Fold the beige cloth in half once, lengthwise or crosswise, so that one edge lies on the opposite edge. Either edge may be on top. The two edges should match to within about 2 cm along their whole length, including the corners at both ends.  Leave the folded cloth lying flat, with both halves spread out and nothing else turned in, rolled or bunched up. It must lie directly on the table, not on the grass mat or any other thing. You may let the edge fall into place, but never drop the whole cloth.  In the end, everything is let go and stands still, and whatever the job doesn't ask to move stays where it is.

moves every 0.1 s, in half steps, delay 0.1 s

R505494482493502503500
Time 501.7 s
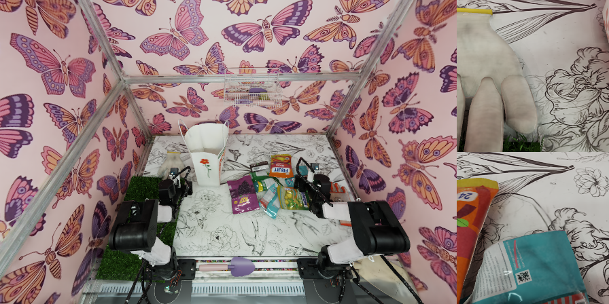C550 R595702378512547587599496489095 L437706378502543590600504496094

R512490462486504503500
R524476422473506508487
R537470387459510513487
R540480360445510516484
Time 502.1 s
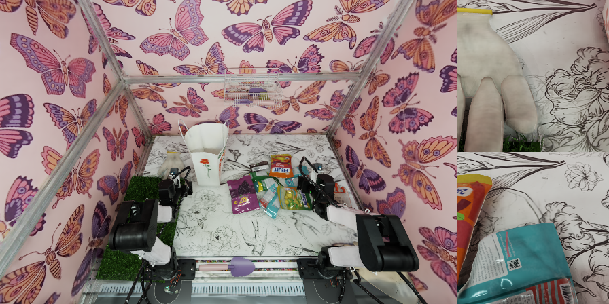C550 R598697372513551585599496487086 L437706378502543590600504496094

R535496347433510520491
R528518340425508521486
R523534329421506523490
R519544324420504525487
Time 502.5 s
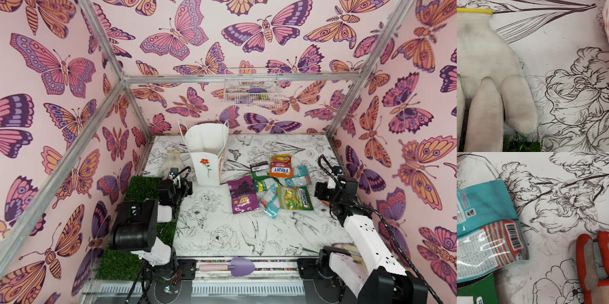C550 R608689353518569571597499477067 L437706378502543590600504496094

R515544323423502524492
R511544325427500525488
R506544329431496526492
R504544333435496528488
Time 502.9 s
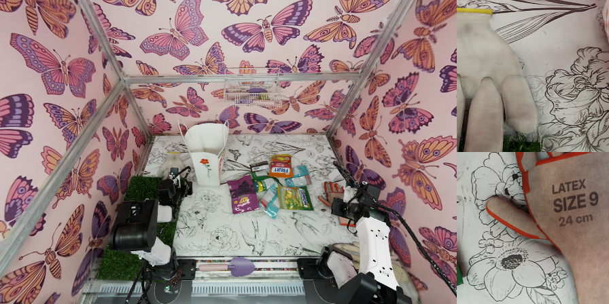C550 R616694328516590541594498467052 L437706378502543590600504496094

R502540339437494527492
R499534356445490527490
R500530369449490525494
R495518402460486519495
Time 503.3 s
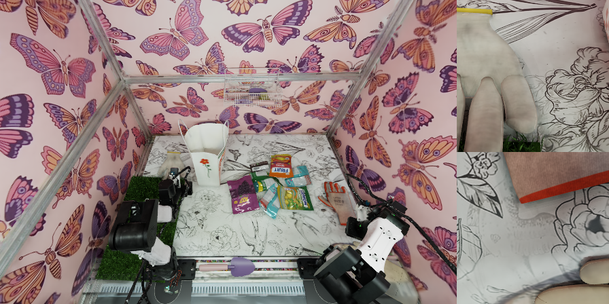C550 R622701302507599510592498460037 L437706378502543590600504496094

R494510428471486514500
R488502458480486511500
R484498474487490508500
R480496484490492510500
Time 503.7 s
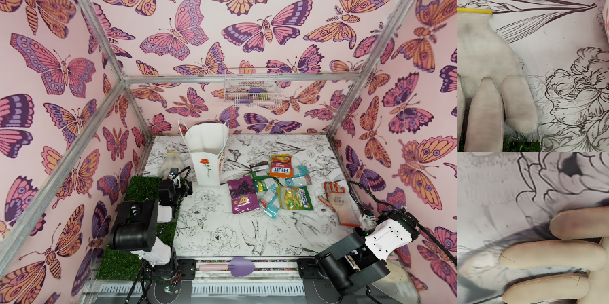C550 R624703295505600500593496464036 L437706378502543590600504496094

R480496486493496510500
R479496488495496511500
R481496489495496511500
R482496490496498509500
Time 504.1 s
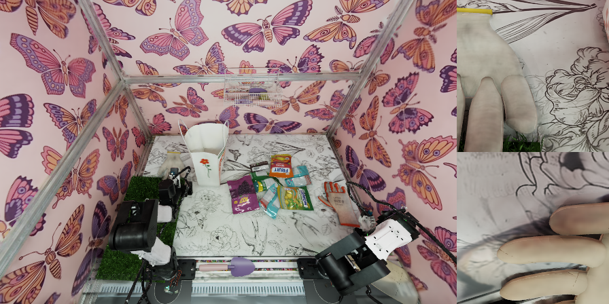C550 R623703295503600499594496466036 L437706378502543590600504496094

R486498493495500507500
R491500496
R495500497
hold
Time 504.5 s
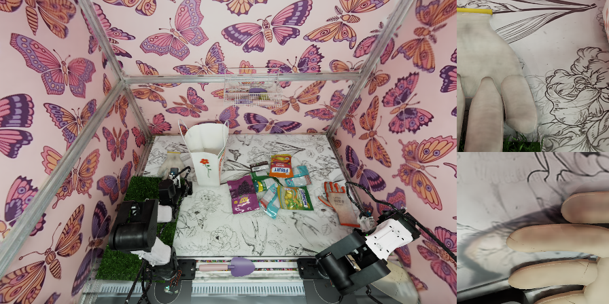C550 R622703293500600497594499466036 L437706378502543590600504496094

hold
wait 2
R496518502
R492534502501504498500
R484560501
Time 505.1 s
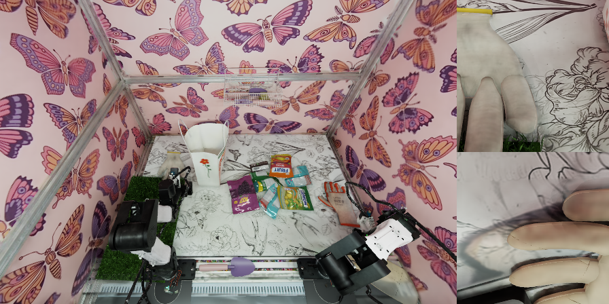C550 R621704293500600497594499466036 L437706378502543590600504496094

R478576500500506500500
R486568503502506497500
R497554505503506495500
R507540507505504493500
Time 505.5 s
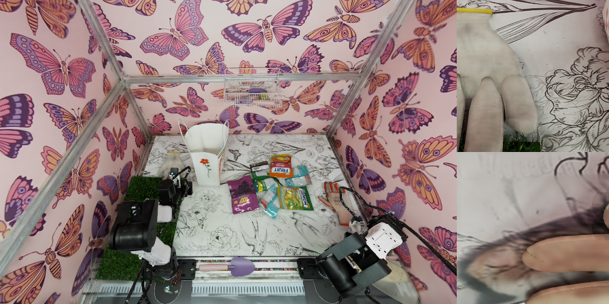C550 R617714293498600496593501464036 L437706378502543590600504496094

R507536507503502495500
R504530505
R501526503
R499518502
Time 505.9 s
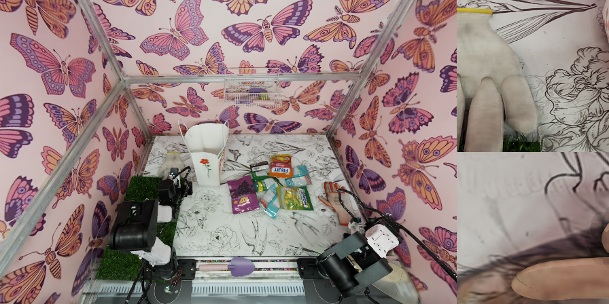C550 R619717293500600497593499463036 L437706378502543590600504496094

R497514501
R494514501
R493514500
R491512499
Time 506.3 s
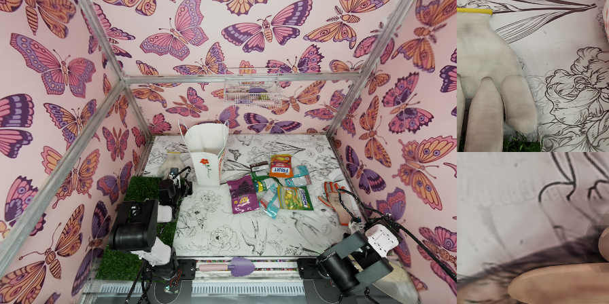C550 R619717294501600497593498463036 L437706378502543590600504496094

R491510499
R491510499
R491508499
R491508499
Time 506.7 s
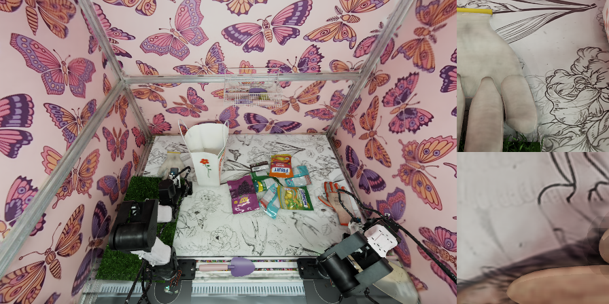C550 R619718294502600497593497463035 L437706378502543590600504496094

R491508499
R491508499
R491508499
R491508499
R491508499
R491508499
R491508499501500503465
R491508499501500503465
R488510496499500504483
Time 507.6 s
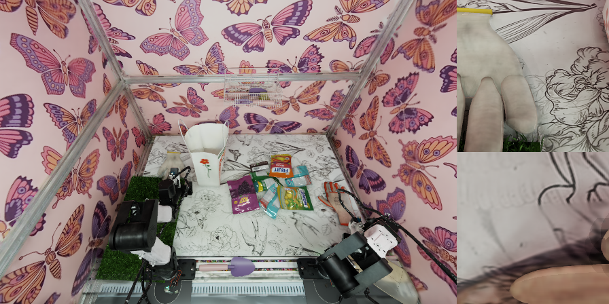C550 R619717294502600498593498463014 L437706378502543590600504496094

R498508496497500501493
R498508496497500501493
R499508494497500501493
R497508493
R496508495
R496508495
R496508495
R497508493
R497508493
R498508496
R498508496
R496508495
R496508495
R496508495
R497508493
R499508494
R502490489506504499493
R507474486513508499493
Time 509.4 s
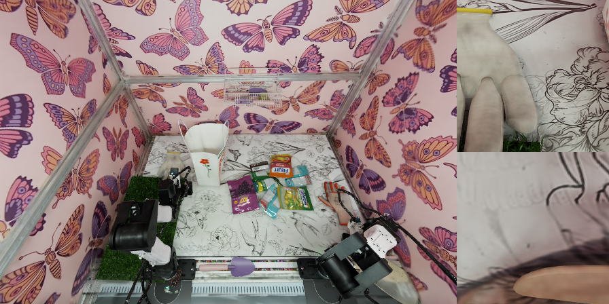C550 R619718294501600499593498463009 L437706378502543590600504496094

R516440480527514497493
R522410479538514494493
R533382487542520488493
R532374495539524486493
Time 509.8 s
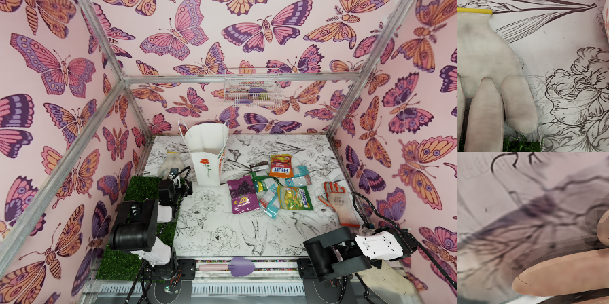C550 R622710288505599509585500447009 L437706378502543590600504496094

R528374505529532486493
R528374512523542487493
R530372520521554488493
R530370523520564492493
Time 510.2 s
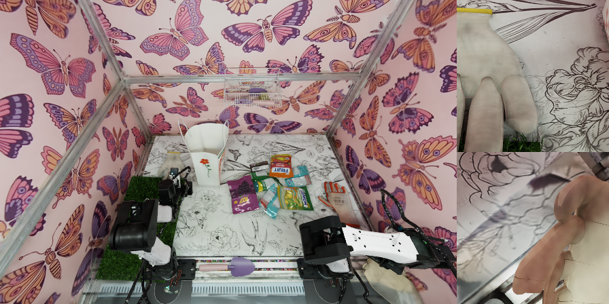C550 R629690286519597518571499430009 L437706378502543590600504496094

R528370536519570496493
R525368544518576498493
R520392538515572503493
R517414524511568505493
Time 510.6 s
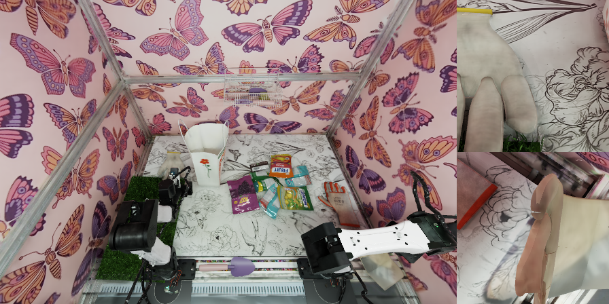C550 R633672292527594520553503415009 L437706378502543590600504496094

R510448507507550505493
R507468497504534501493
R503480492502520497493
R505480493502512494493
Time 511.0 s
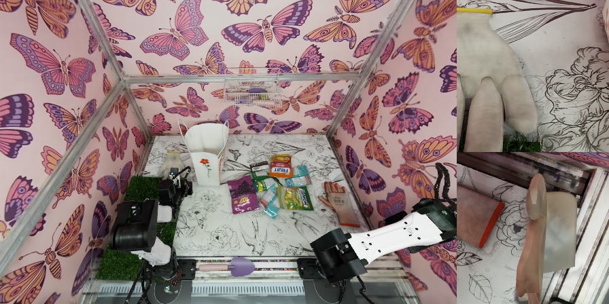C550 R633667294525595517533508406009 L437706378502543590600504496094

R508478496501506491493
R508478498501504491493
R508478498501502491493
R506484499501502491493
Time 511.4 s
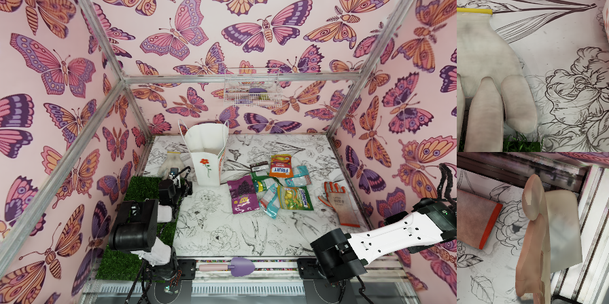C550 R633665294527595516529508405009 L437706378502543590600504496094

R503492499
R502496501
hold
R504500501
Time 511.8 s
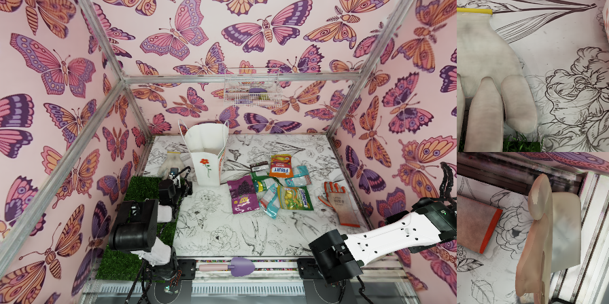C550 R633664294529594516529508405009 L437706378502543590600504496094

R504500501
R504500501
R503500502
hold
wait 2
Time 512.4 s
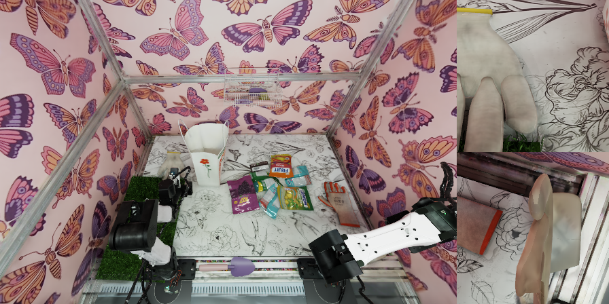C550 R634664294530594516529508405009 L437706378502543590600504496094

hold
hold
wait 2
R491496516503502502493
R484490530508504503493
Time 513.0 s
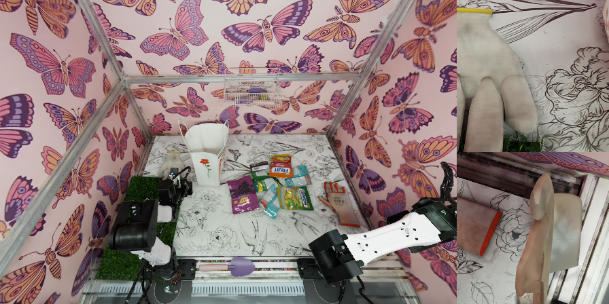C550 R634664294530594517529508405009 L437706378502543590600504496094

R464476560518510505493
R448464579525518505493
R423466580527518507493
R407472565525518510493
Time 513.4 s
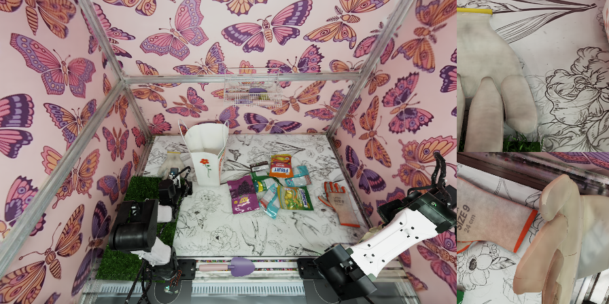C550 R626660308528592527533518407009 L437706378502543590600504496094

R392486540522514510493
R387494527518510510493
R384500513513504509493
R390508502509502508493
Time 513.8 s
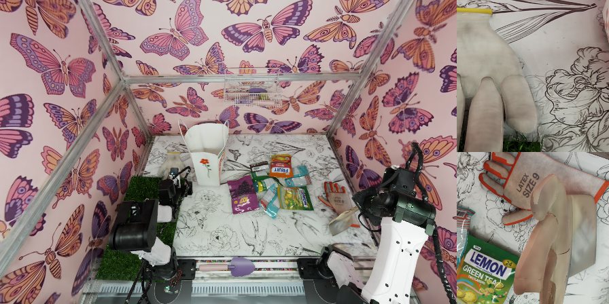C550 R605656317520588543543532415009 L437706378502543590600504496094

R402514491499490504493
R411514485496480499493
R417512479493470495493
R417510479493462493493
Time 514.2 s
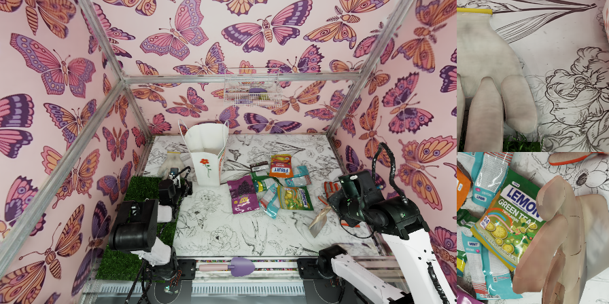C550 R586657317506588546558535426009 L437706378502543590600504496094

R410508479494456488493
R405504479495454487493
R398502476495450482493
R395500476495450479493
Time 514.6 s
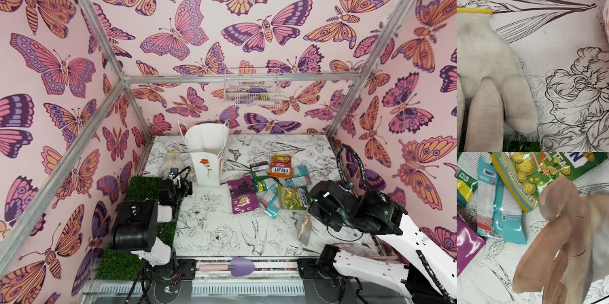C550 R568658313493591542580530448009 L437706378502543590600504496094

R391502478496448481493
R389502482498448482493
R385504487501450484493
R377504488502446487493
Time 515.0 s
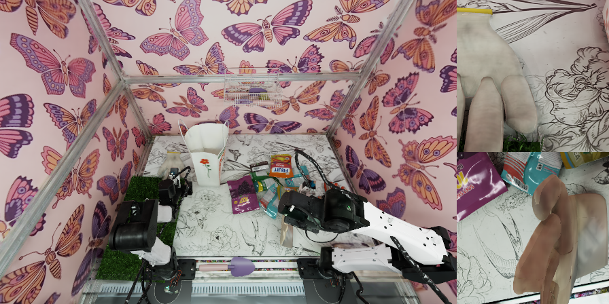C550 R546659310490593535595519476009 L437706378502543590600504496094

R376510493502448487493
R375518494502446487493
R381530496501460488493
R386536497501474488493
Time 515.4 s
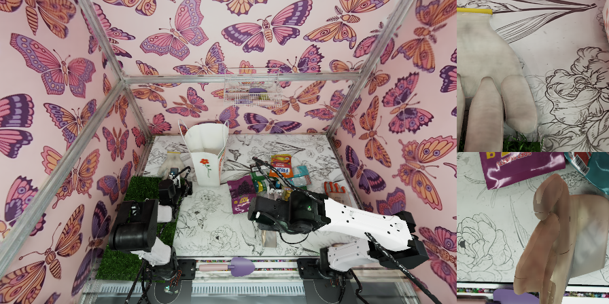C550 R525662309487594532599513500009 L437706378502543590600504496094

R392544498501486491493
R395548501501490491493
R407556501502494494493
R416560503503496495493
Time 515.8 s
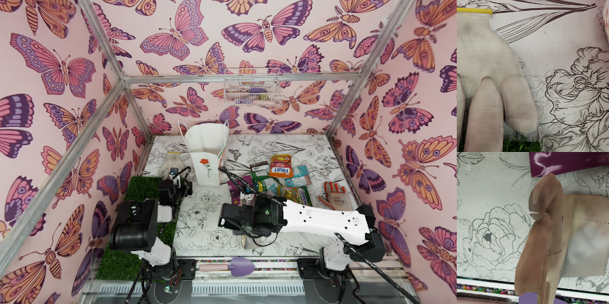C550 R507670309489595530599509506009 L437706378502543590600504496094

R433572502504496501493
R442578504504498505493
R459568506505500506493
R469560506504500505493
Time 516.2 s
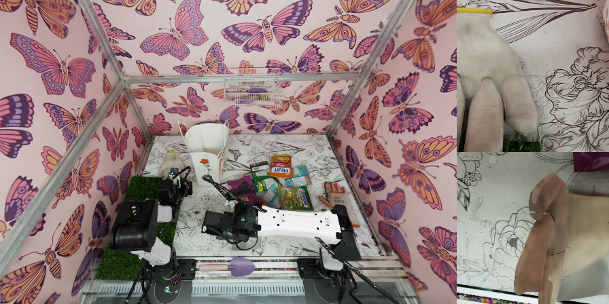C550 R497680309487595530599511508009 L437706378502543590600504496094

R482540505
R493524503
R501516503
R509516501503500492493
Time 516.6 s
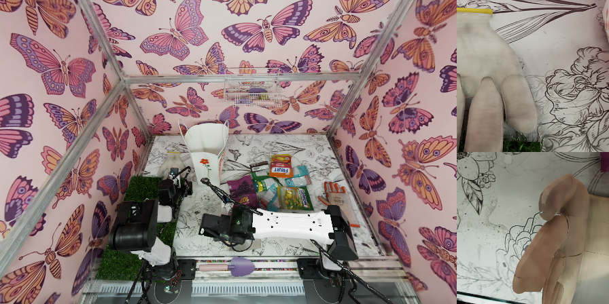C550 R493684309482594531598516508009 L437706378502543590600504496094

R512516501501500491493
R514518500502500489493
R513516502501500491493
R513512502503500492493
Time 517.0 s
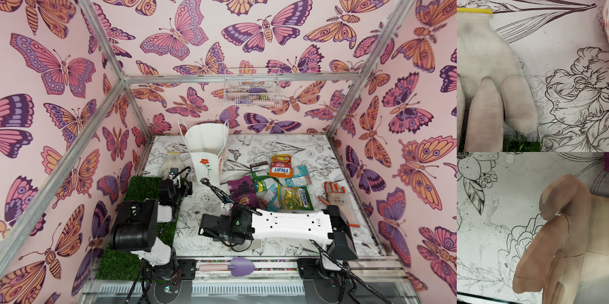C550 R493685309483594530599515508009 L437706378502543590600504496094

R511506502502500494493
R508502503
R506500502
hold
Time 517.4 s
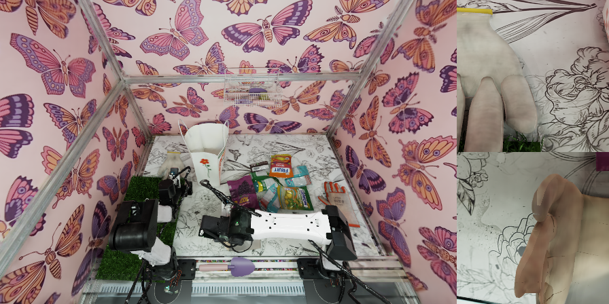C550 R494686309486594531599513508009 L437706378502543590600504496094

hold
hold
hold
hold
R514498500502500508493
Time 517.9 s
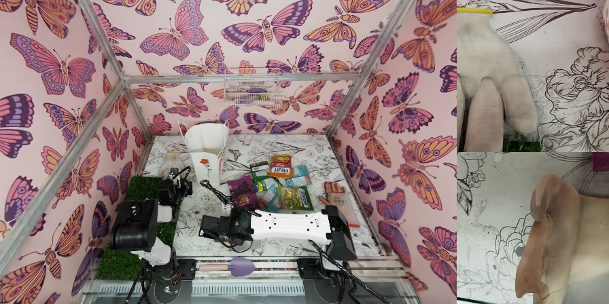C550 R494686310486594531599512508009 L437706378502543590600504496094

R529494500501500516493
R556492500500500532493
R565474501500500549493
R562472501500500563493
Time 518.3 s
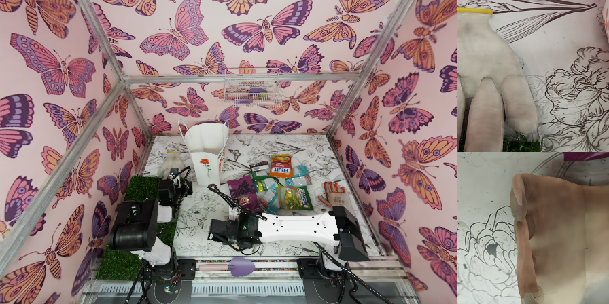C550 R504691308486594531599512508009 L437706378502543590600504496094

R549476502501498569493
R536494501498498569493
R530502499498498569493
R520510499497500568493
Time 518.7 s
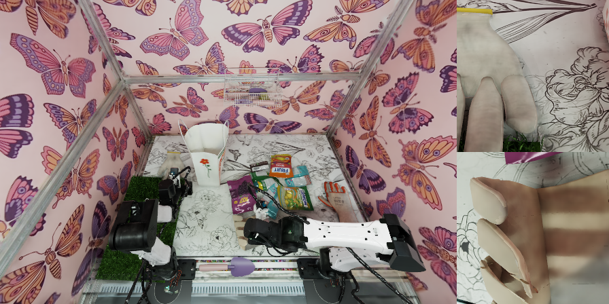C550 R522695309462586533592539504009 L437706378502543590600504496094

R516514499497500568493
R517524497496500563493
R521532495495502557493
R516526494494500544493
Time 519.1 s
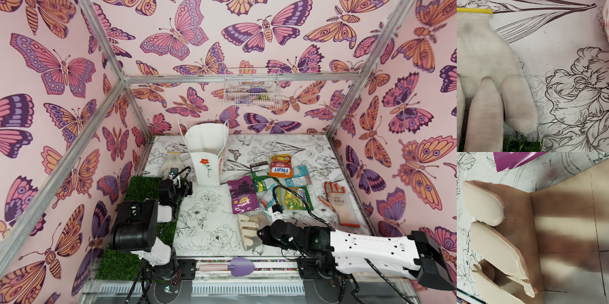C550 R527700309440572535577563502009 L437706378502543590600504496094

R509520494493500532493
R499508494494496520493
R496504492495496511493
R496502492495496507493
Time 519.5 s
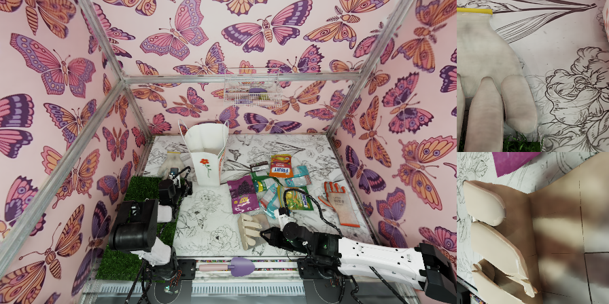C550 R529703309430562536567575499009 L437706378502543590600504496094

R496500492497496505493
R496500492497496505493
R496500492497496505493
R496500492498496503493
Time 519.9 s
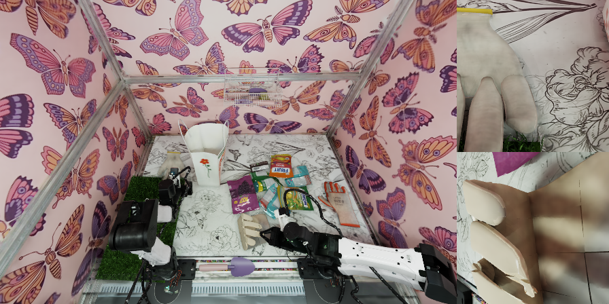C550 R529704309430562535566575499009 L437706378502543590600504496094

R497498493
R498498496
hold
hold
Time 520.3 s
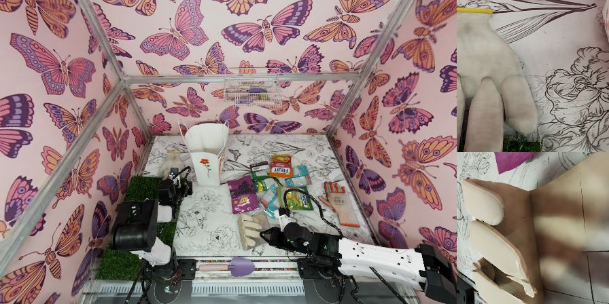C550 R529704309429561534565576499009 L437706378502543590600504496094

hold
hold
R500500500500500500515
R500500500500500500515
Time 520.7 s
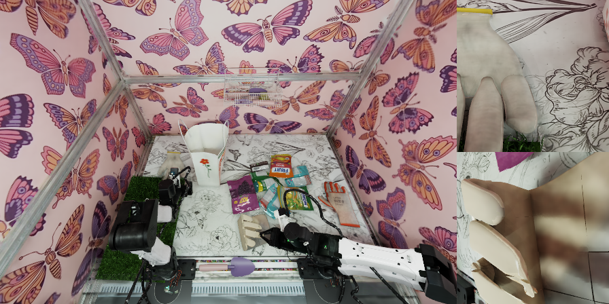C550 R529704309429561534565576499010 L437706378502543590600504496094

R500500500500500500512
R495492504
R494488505
R494488505
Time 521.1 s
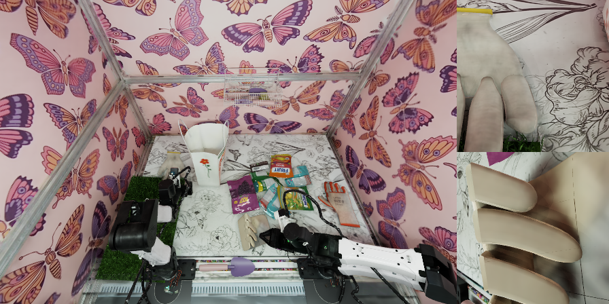C550 R530705308430563532566575499022 L437706378502543590600504496094

R493474507501502496524
R492460509497504486524
R489434512493508471532
R494418515491512457520
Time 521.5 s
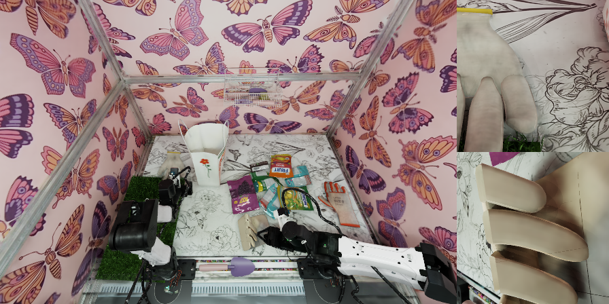C550 R529702308432566532569572498050 L437706378502543590600504496094

R505420513487516445530
R519430508484518438520
R532456503485516441521
R542470500487514445511
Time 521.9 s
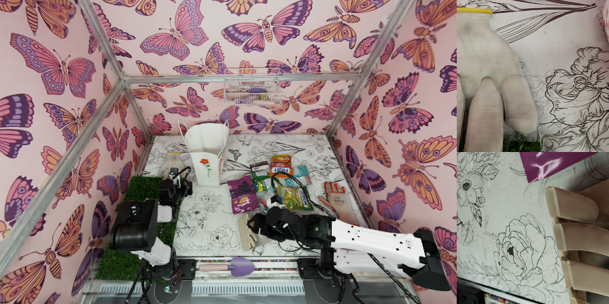C550 R523685312448580531582557490086 L437706378502543590600504496094

R544494496491512460506
R541504494495508472500
R533508494498506482500
R524502497501504488500
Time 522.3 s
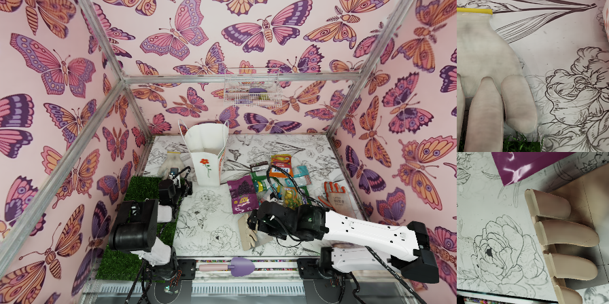C550 R526682311463588528589542485094 L437706378502543590600504496094

R514498500503504492500
R512496501502504494500
R508494503
R503494502
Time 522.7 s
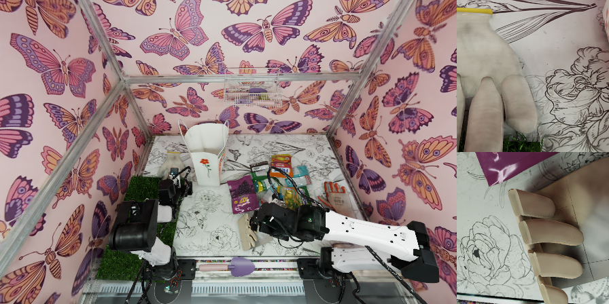C550 R528683311466590528591539484094 L437706378502543590600504496094

hold
hold
hold
hold
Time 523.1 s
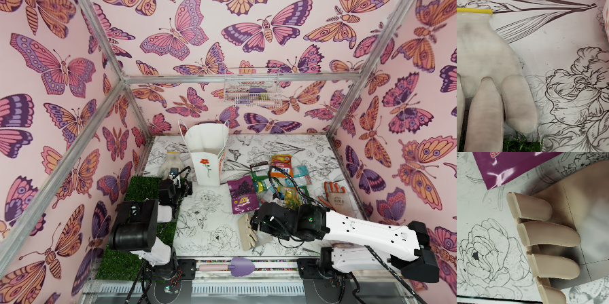C550 R529682311468590529591538483094 L437706378502543590600504496094

hold
hold
R502516501493500495460
R505532503488500489460
R511562505477500477460
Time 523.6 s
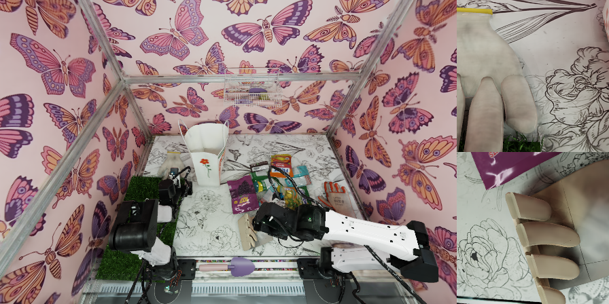C550 R529684311470591528592536482055 L437706378502543590600504496094

R515584506467498470480
R518596502461496466488
R518598498458494466500
R510586492458492469500
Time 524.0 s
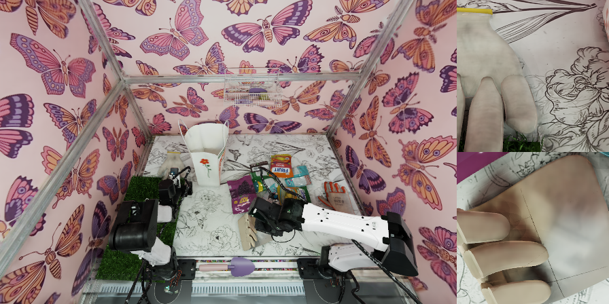C550 R531696314486598516595518475035 L437706378502543590600504496094

R502574489462494471500
R479544485471494482500
R463522479481494492500
R454504475488496496500
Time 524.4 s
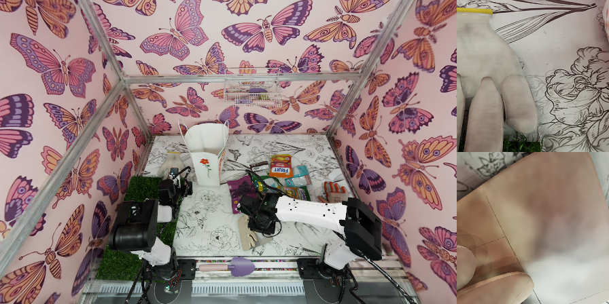C550 R529706315499600501597501475035 L437706378502543590600504496094

R447500471489498498500
R447506471491500496500
R450512470489502495500
R458506469490504493500
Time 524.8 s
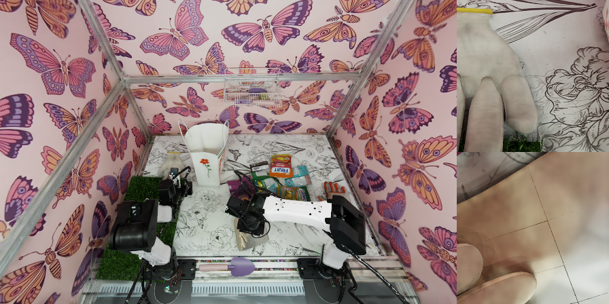C550 R517706313497600501597503478035 L437706378502543590600504496094

R463498469490504493500
R474476467490504493500
R483458464491504492500
R498460467490504490500
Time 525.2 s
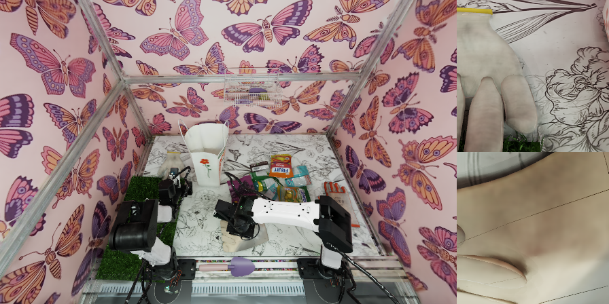C550 R508703311496600501597504478035 L437706378502543590600504496094

R509472470491504489500
R521494476490504486500
R525506481490504486500
R523510484491502489500
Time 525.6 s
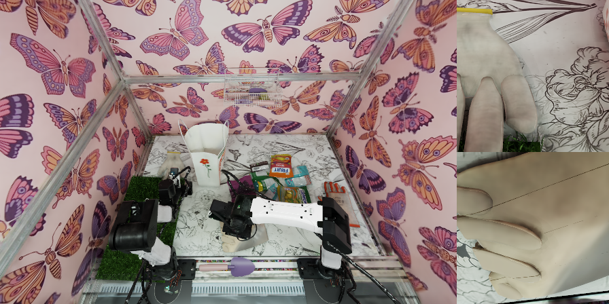C550 R505697309496600500597504477035 L437706378502543590600504496094

R519510486490502490500
R516510487491502492500
R516510487491502492500
R514508490493500493500
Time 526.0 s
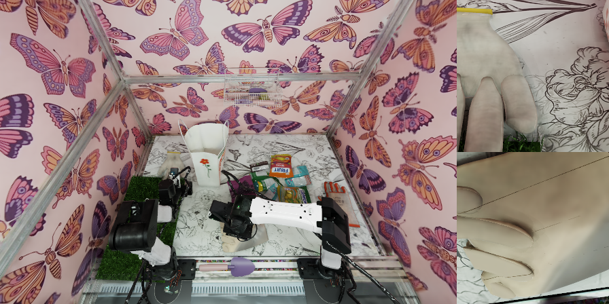C550 R506697308498600499597502476035 L437706378502543590600504496094

R510506492495500497500
R508504496
R506502499
R506502499
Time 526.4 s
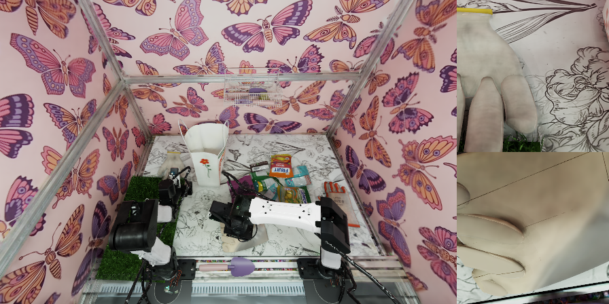C550 R507698307499600496597500476035 L437706378502543590600504496094

R506502499
R506502499
hold
hold
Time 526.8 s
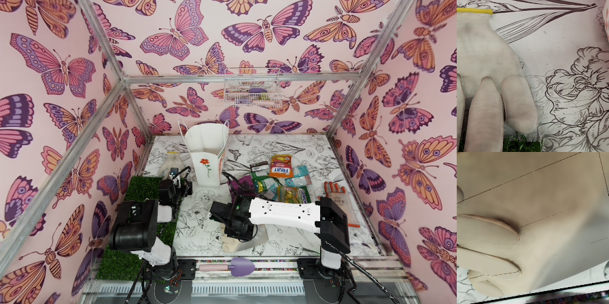C550 R507698306500600496597499476035 L437706378502543590600504496094

hold
R499496502
R499496502
R499496502
R493512500
R488528499
R481550499
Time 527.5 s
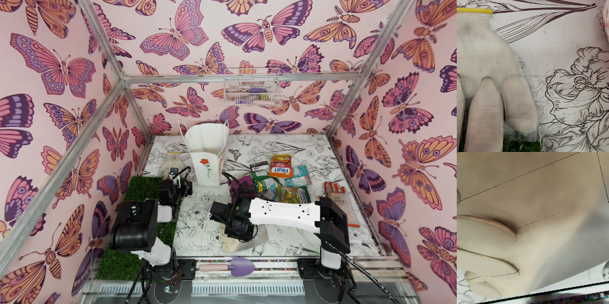C550 R508699306501600496597498476035 L437706378502543590600504496094

R474566499
R468580497
R465586495
R470572498
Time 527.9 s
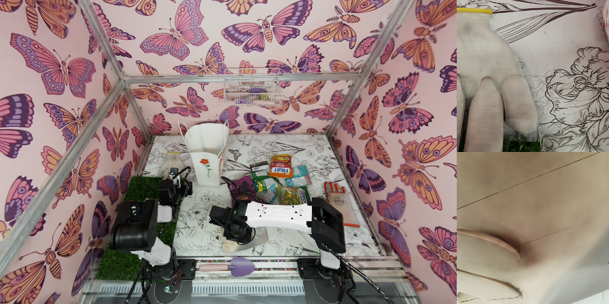C550 R506709306501600496597498477035 L437706378502543590600504496094

R476554500
R482540502
R486536503
R490534500
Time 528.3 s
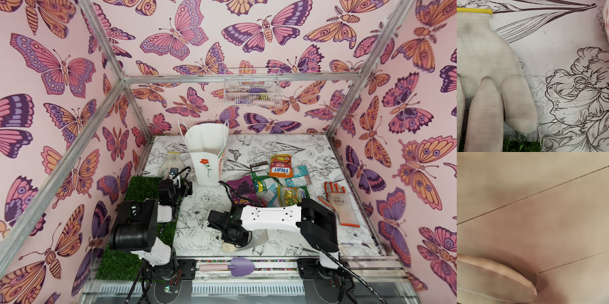C550 R504714306499600496597500477035 L437706378502543590600504496094

R493534500
R494532498
R496530499
R497530498
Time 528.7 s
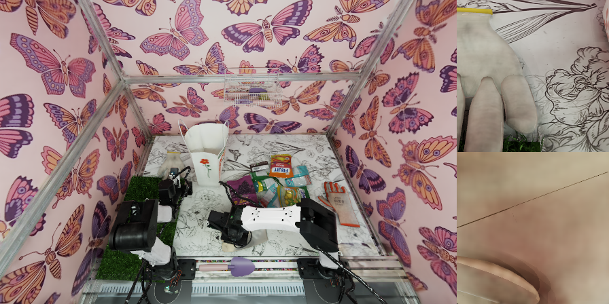C550 R503715306498600496597501477035 L437706378502543590600504496094

R497530498
R497530498
R498528499
R501526498499502494500
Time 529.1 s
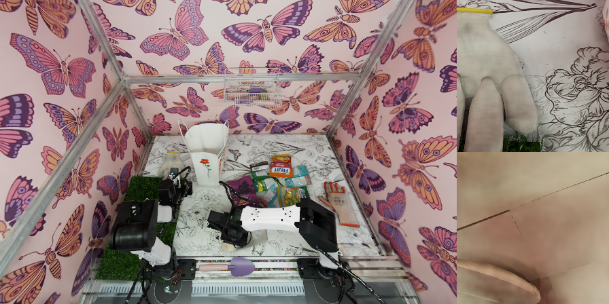C550 R503715306498600497597501476035 L437706378502543590600504496094

R501526498499502494500
R501526498499502494500
R501526498499500494500
R501526498499500494500
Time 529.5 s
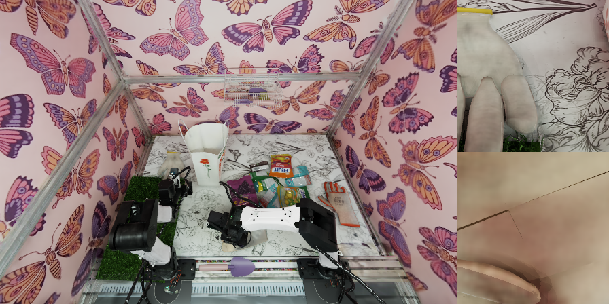C550 R503715306498600497597501476035 L437706378502543590600504496094

R501526498499500494500
R501526498499500494500
R501526498499500494500
R501526498499500494500
R501526498499500494500
R501526498499500494466
R501526498499500494466
R513526495498500489485
R518528495496500488489
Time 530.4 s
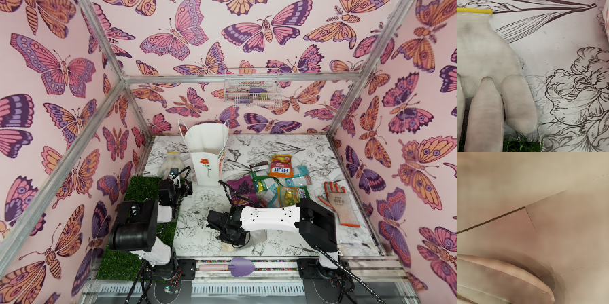C550 R500715306495600498597505476013 L437706378502543590600504496094

R516528494496500488489
R518528495496500488489
R518528495496500488490
R516528494496500488490
R516528494496500488490
R518528495496500488490
R516528494496500488490
R518528495496500488490
R516528494496500488490
R516528494496500488490
R516528494496500488490
R516528494496500488490
R516528494496500488490
R518528495496500488490
R518530495496500488490
R516516494502498487490
R515502493506498487490
R513476492516496487490
R510452492523494487490
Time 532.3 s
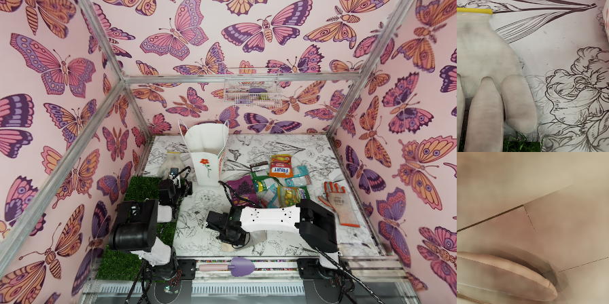C550 R500715306496600500597504476011 L437706378502543590600504496094

R507426493528488490490
R502404501536486498490
R502388508540478506490
R501372513545470512490
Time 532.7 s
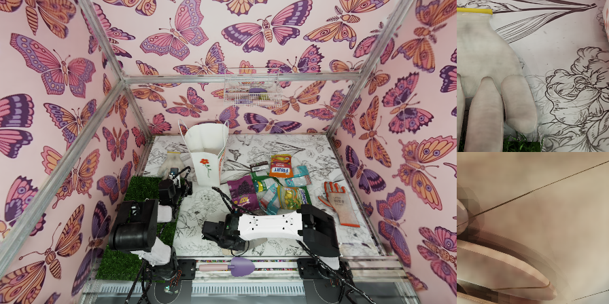C550 R501710303501599511599501483011 L437706378502543590600504496094

R506366516539460517490
R511370520532452520490
R515394520524456514490
R516420519519462511490
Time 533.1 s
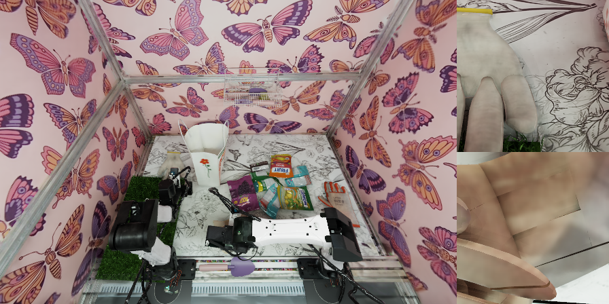C550 R502694303490596525599510502011 L437706378502543590600504496094

R509450516515474506490
R507468515512484504490
R501470513509492504490
R498468513507496507490
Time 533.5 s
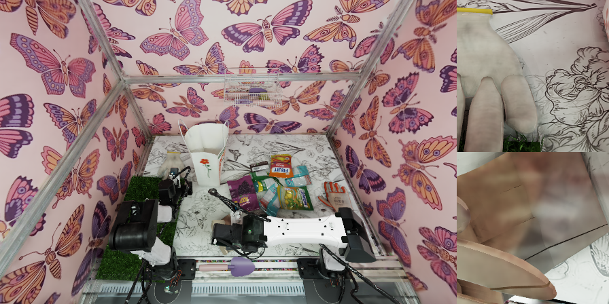C550 R504690304487595527598509515011 L437706378502543590600504496094

R498468513507496507490
R498468511507498507490
R496468509506498509490
R497474508504500508490
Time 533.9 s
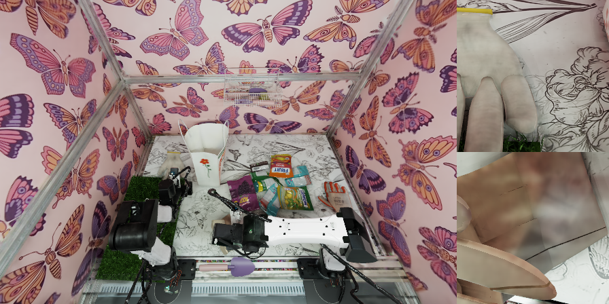C550 R504689304486595528598510517011 L437706378502543590600504496094

R497482505504500505490
R495492504
R496496502
R494498501
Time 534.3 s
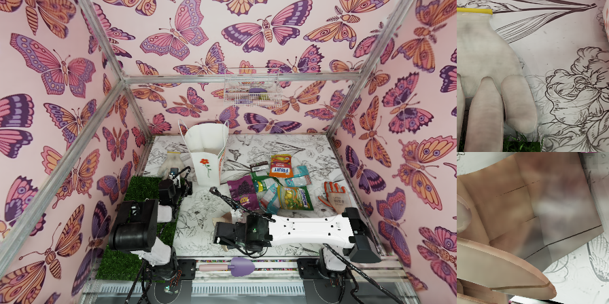C550 R504687305483594530598512517011 L437706378502543590600504496094

hold
hold
R500504500
R500506500
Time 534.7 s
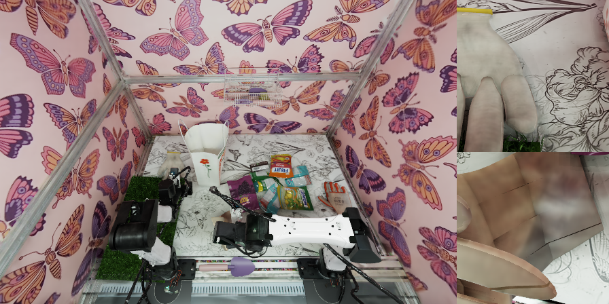C550 R503686305482594530598513517011 L437706378502543590600504496094

R500506500
R500504500
R500504500
R500504500
R498506499494506498490
R498508499489510495491
R494510498478520492491
R495512494468528490491
R497518491462534488491
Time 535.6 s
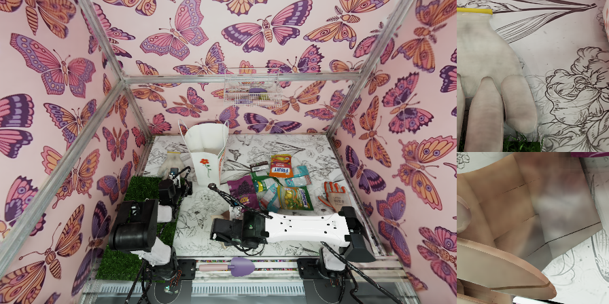C550 R501685307485595528599512512011 L437706378502543590600504496094

R501522484459536486491
R502534480464534489491
R500544478470532491491
R498556479477528494491
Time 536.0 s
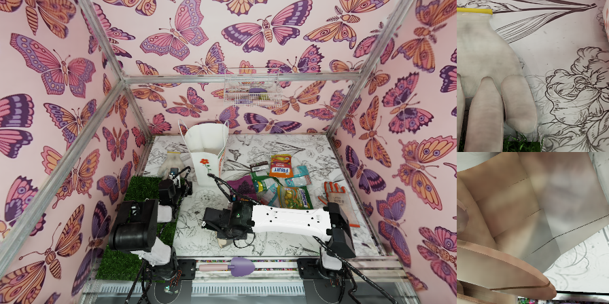C550 R498688307491598515599510492011 L437706378502543590600504496094

R489564485484528499491
R486558488487524501491
R491554489489520502491
R498540489490514500491
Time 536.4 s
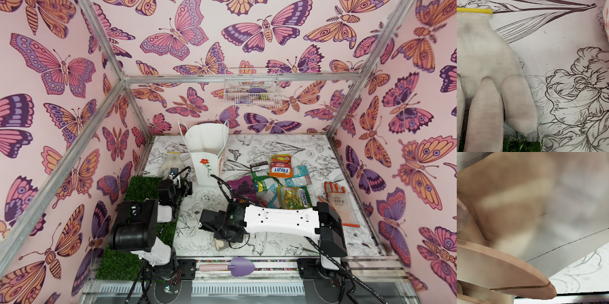C550 R496695306492599512598510482011 L437706378502543590600504496094

R502530489491508499491
R505522489492506497491
R508522488493504495491
R511522488492504494491
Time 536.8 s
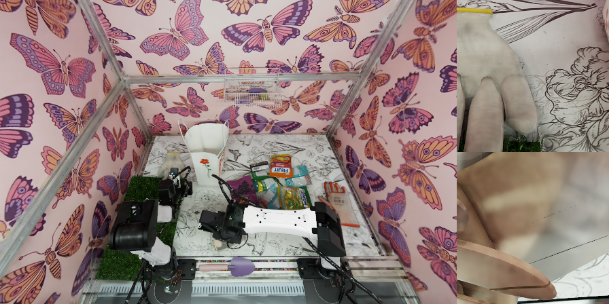C550 R495696307490599512597512479011 L437706378502543590600504496094

R511524488492502494491
R511520488492502494491
R507514493495502497491
R503504495
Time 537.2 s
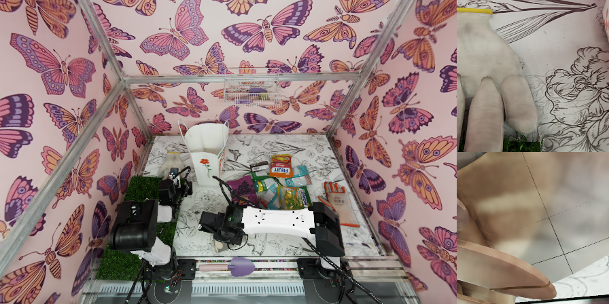C550 R496698305492599510597510478011 L437706378502543590600504496094

R504502498
R506502499
R506502499
R506502499
R506502499
R506500499
R506500499
R504500498
R504500498
R504500498
R504500498
R513504499499502502491
R522508500499506504491
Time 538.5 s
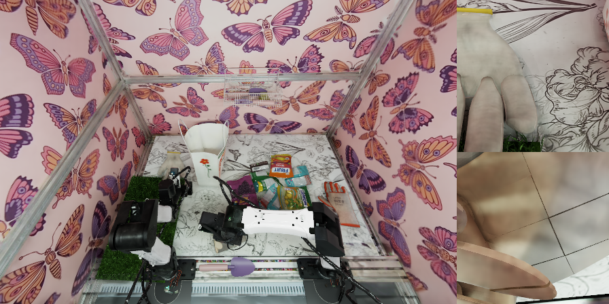C550 R496699305491599509597510477011 L437706378502543590600504496094

R537518503499512512491
R541524504498518518491
R532530503497518525491
R507516507500520539491
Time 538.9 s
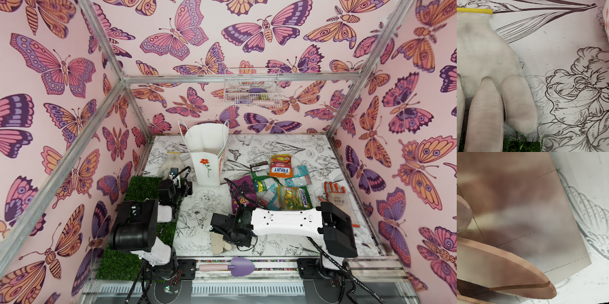C550 R509707304496600507595506471011 L437706378502543590600504496094

R484500513505516549491
R474496513506514551491
R467500513508512549491
R465504515507510546491
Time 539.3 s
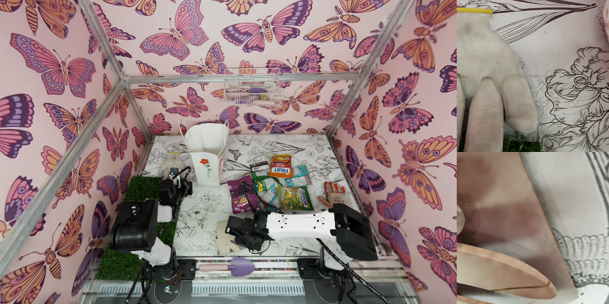C550 R514711303485599507592517465010 L437706378502543590600504496094

R468502514506508538491
R470498516506508531491
R471494514504506522491
R475492512504504515491
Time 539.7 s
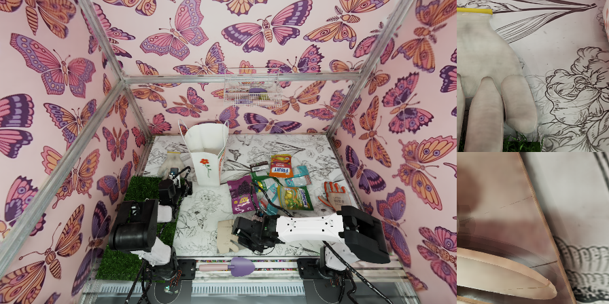C550 R513714303472596508588529462010 L437706378502543590600504496094

R478490511504504512491
R480490511503504509491
R480490511503504509491
R480490511503502509491
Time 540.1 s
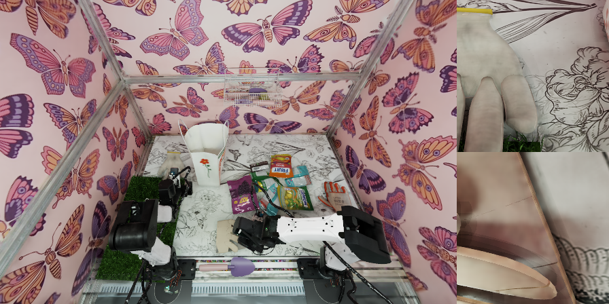C550 R512714304470595508587531462010 L437706378502543590600504496094

R482490509504502508491
R484490509503502507491
R488492506503502507491
R489492505
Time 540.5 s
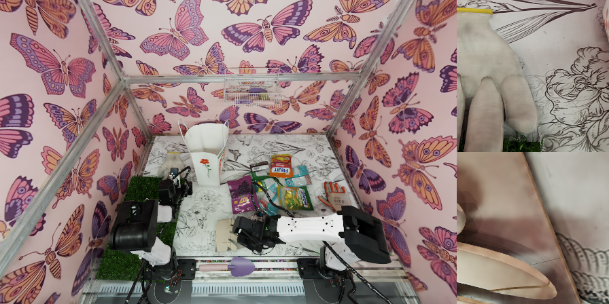C550 R511714304468594509586533461010 L437706378502543590600504496094

R492494504
R495494504
R498496503
hold
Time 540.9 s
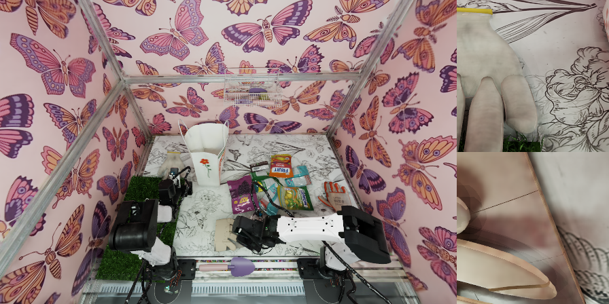C550 R510714305467594510585534461010 L437706378502543590600504496094

hold
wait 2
R500498500501500498537
R500498500500498500537
R498498499500498500527
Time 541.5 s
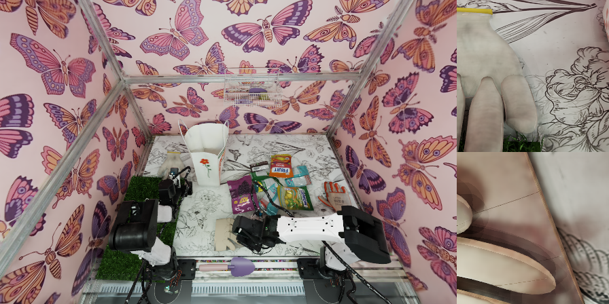C550 R510714305467594510585534461045 L437706378502543590600504496094

hold
hold
hold
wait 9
R505488496
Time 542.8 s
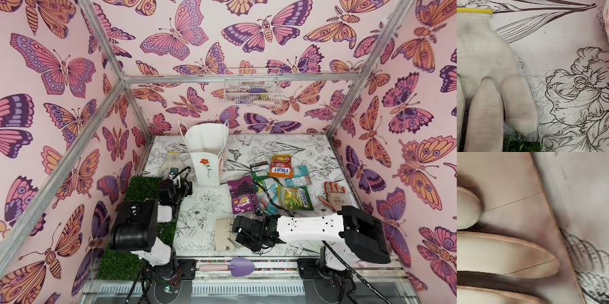C550 R510713305467594510585535461046 L437706378502543590600504496094

R508474496
R516450494
R522430493
R522412500500502500518
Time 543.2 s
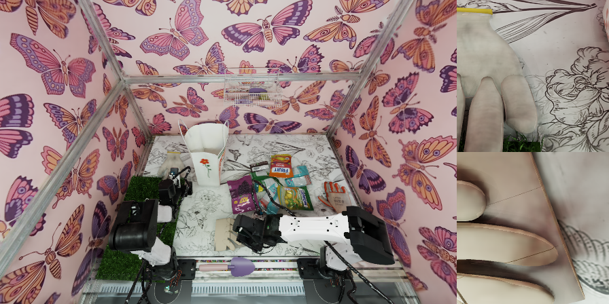C550 R511707305466593510585535461046 L437706378502543590600504496094

R523404506499500497518
R523402513499500494530
R526402518497500493521
R527422514497500491522
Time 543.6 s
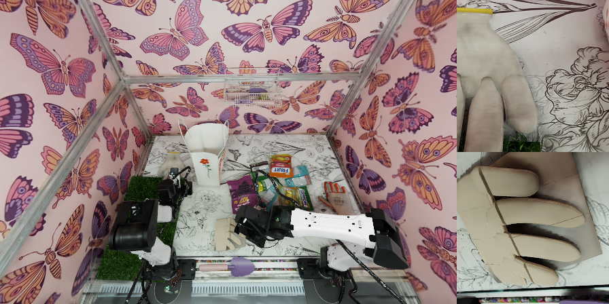C550 R511690307463592512584538461083 L437706378502543590600504496094

R528440509497500491511
R526472498497498491506
R522492496496498492500
R518502495497500493500
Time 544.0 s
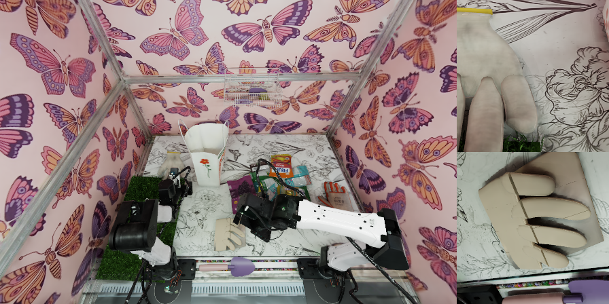C550 R513682309466593511585536462094 L437706378502543590600504496094

R511500498
R504498501
hold
hold
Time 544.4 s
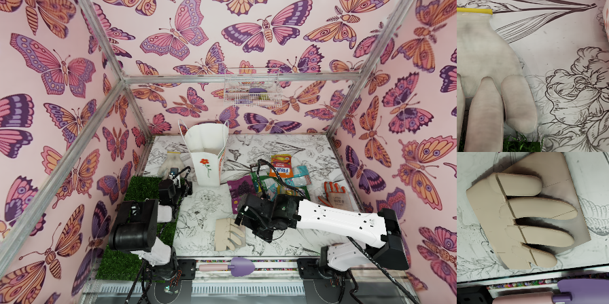C550 R515682308468594510586534461094 L437706378502543590600504496094

hold
hold
hold
hold
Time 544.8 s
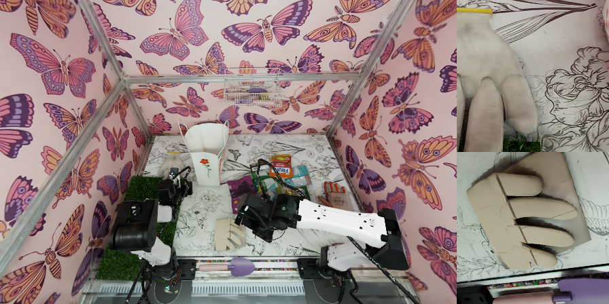C550 R514682308467594510586534461094 L437706378502543590600504496094

hold
hold
hold
hold
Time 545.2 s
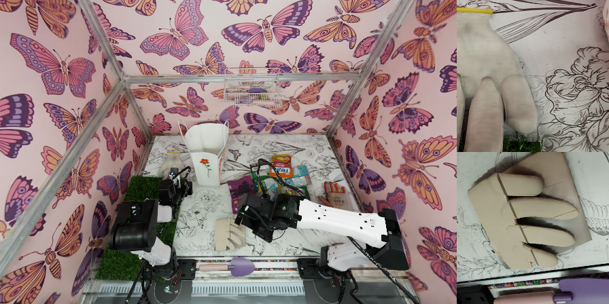C550 R514682308467594510586534461094 L437706378502543590600504496094

hold
hold
hold
hold
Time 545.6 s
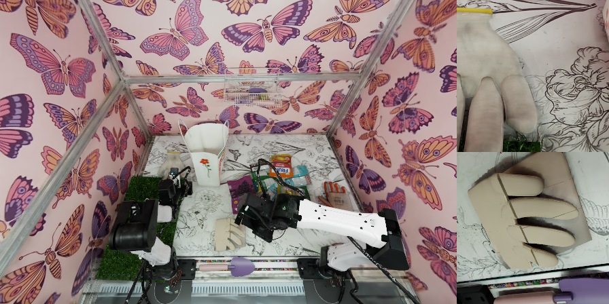C550 R514682308467594510586534461094 L437706378502543590600504496094

done
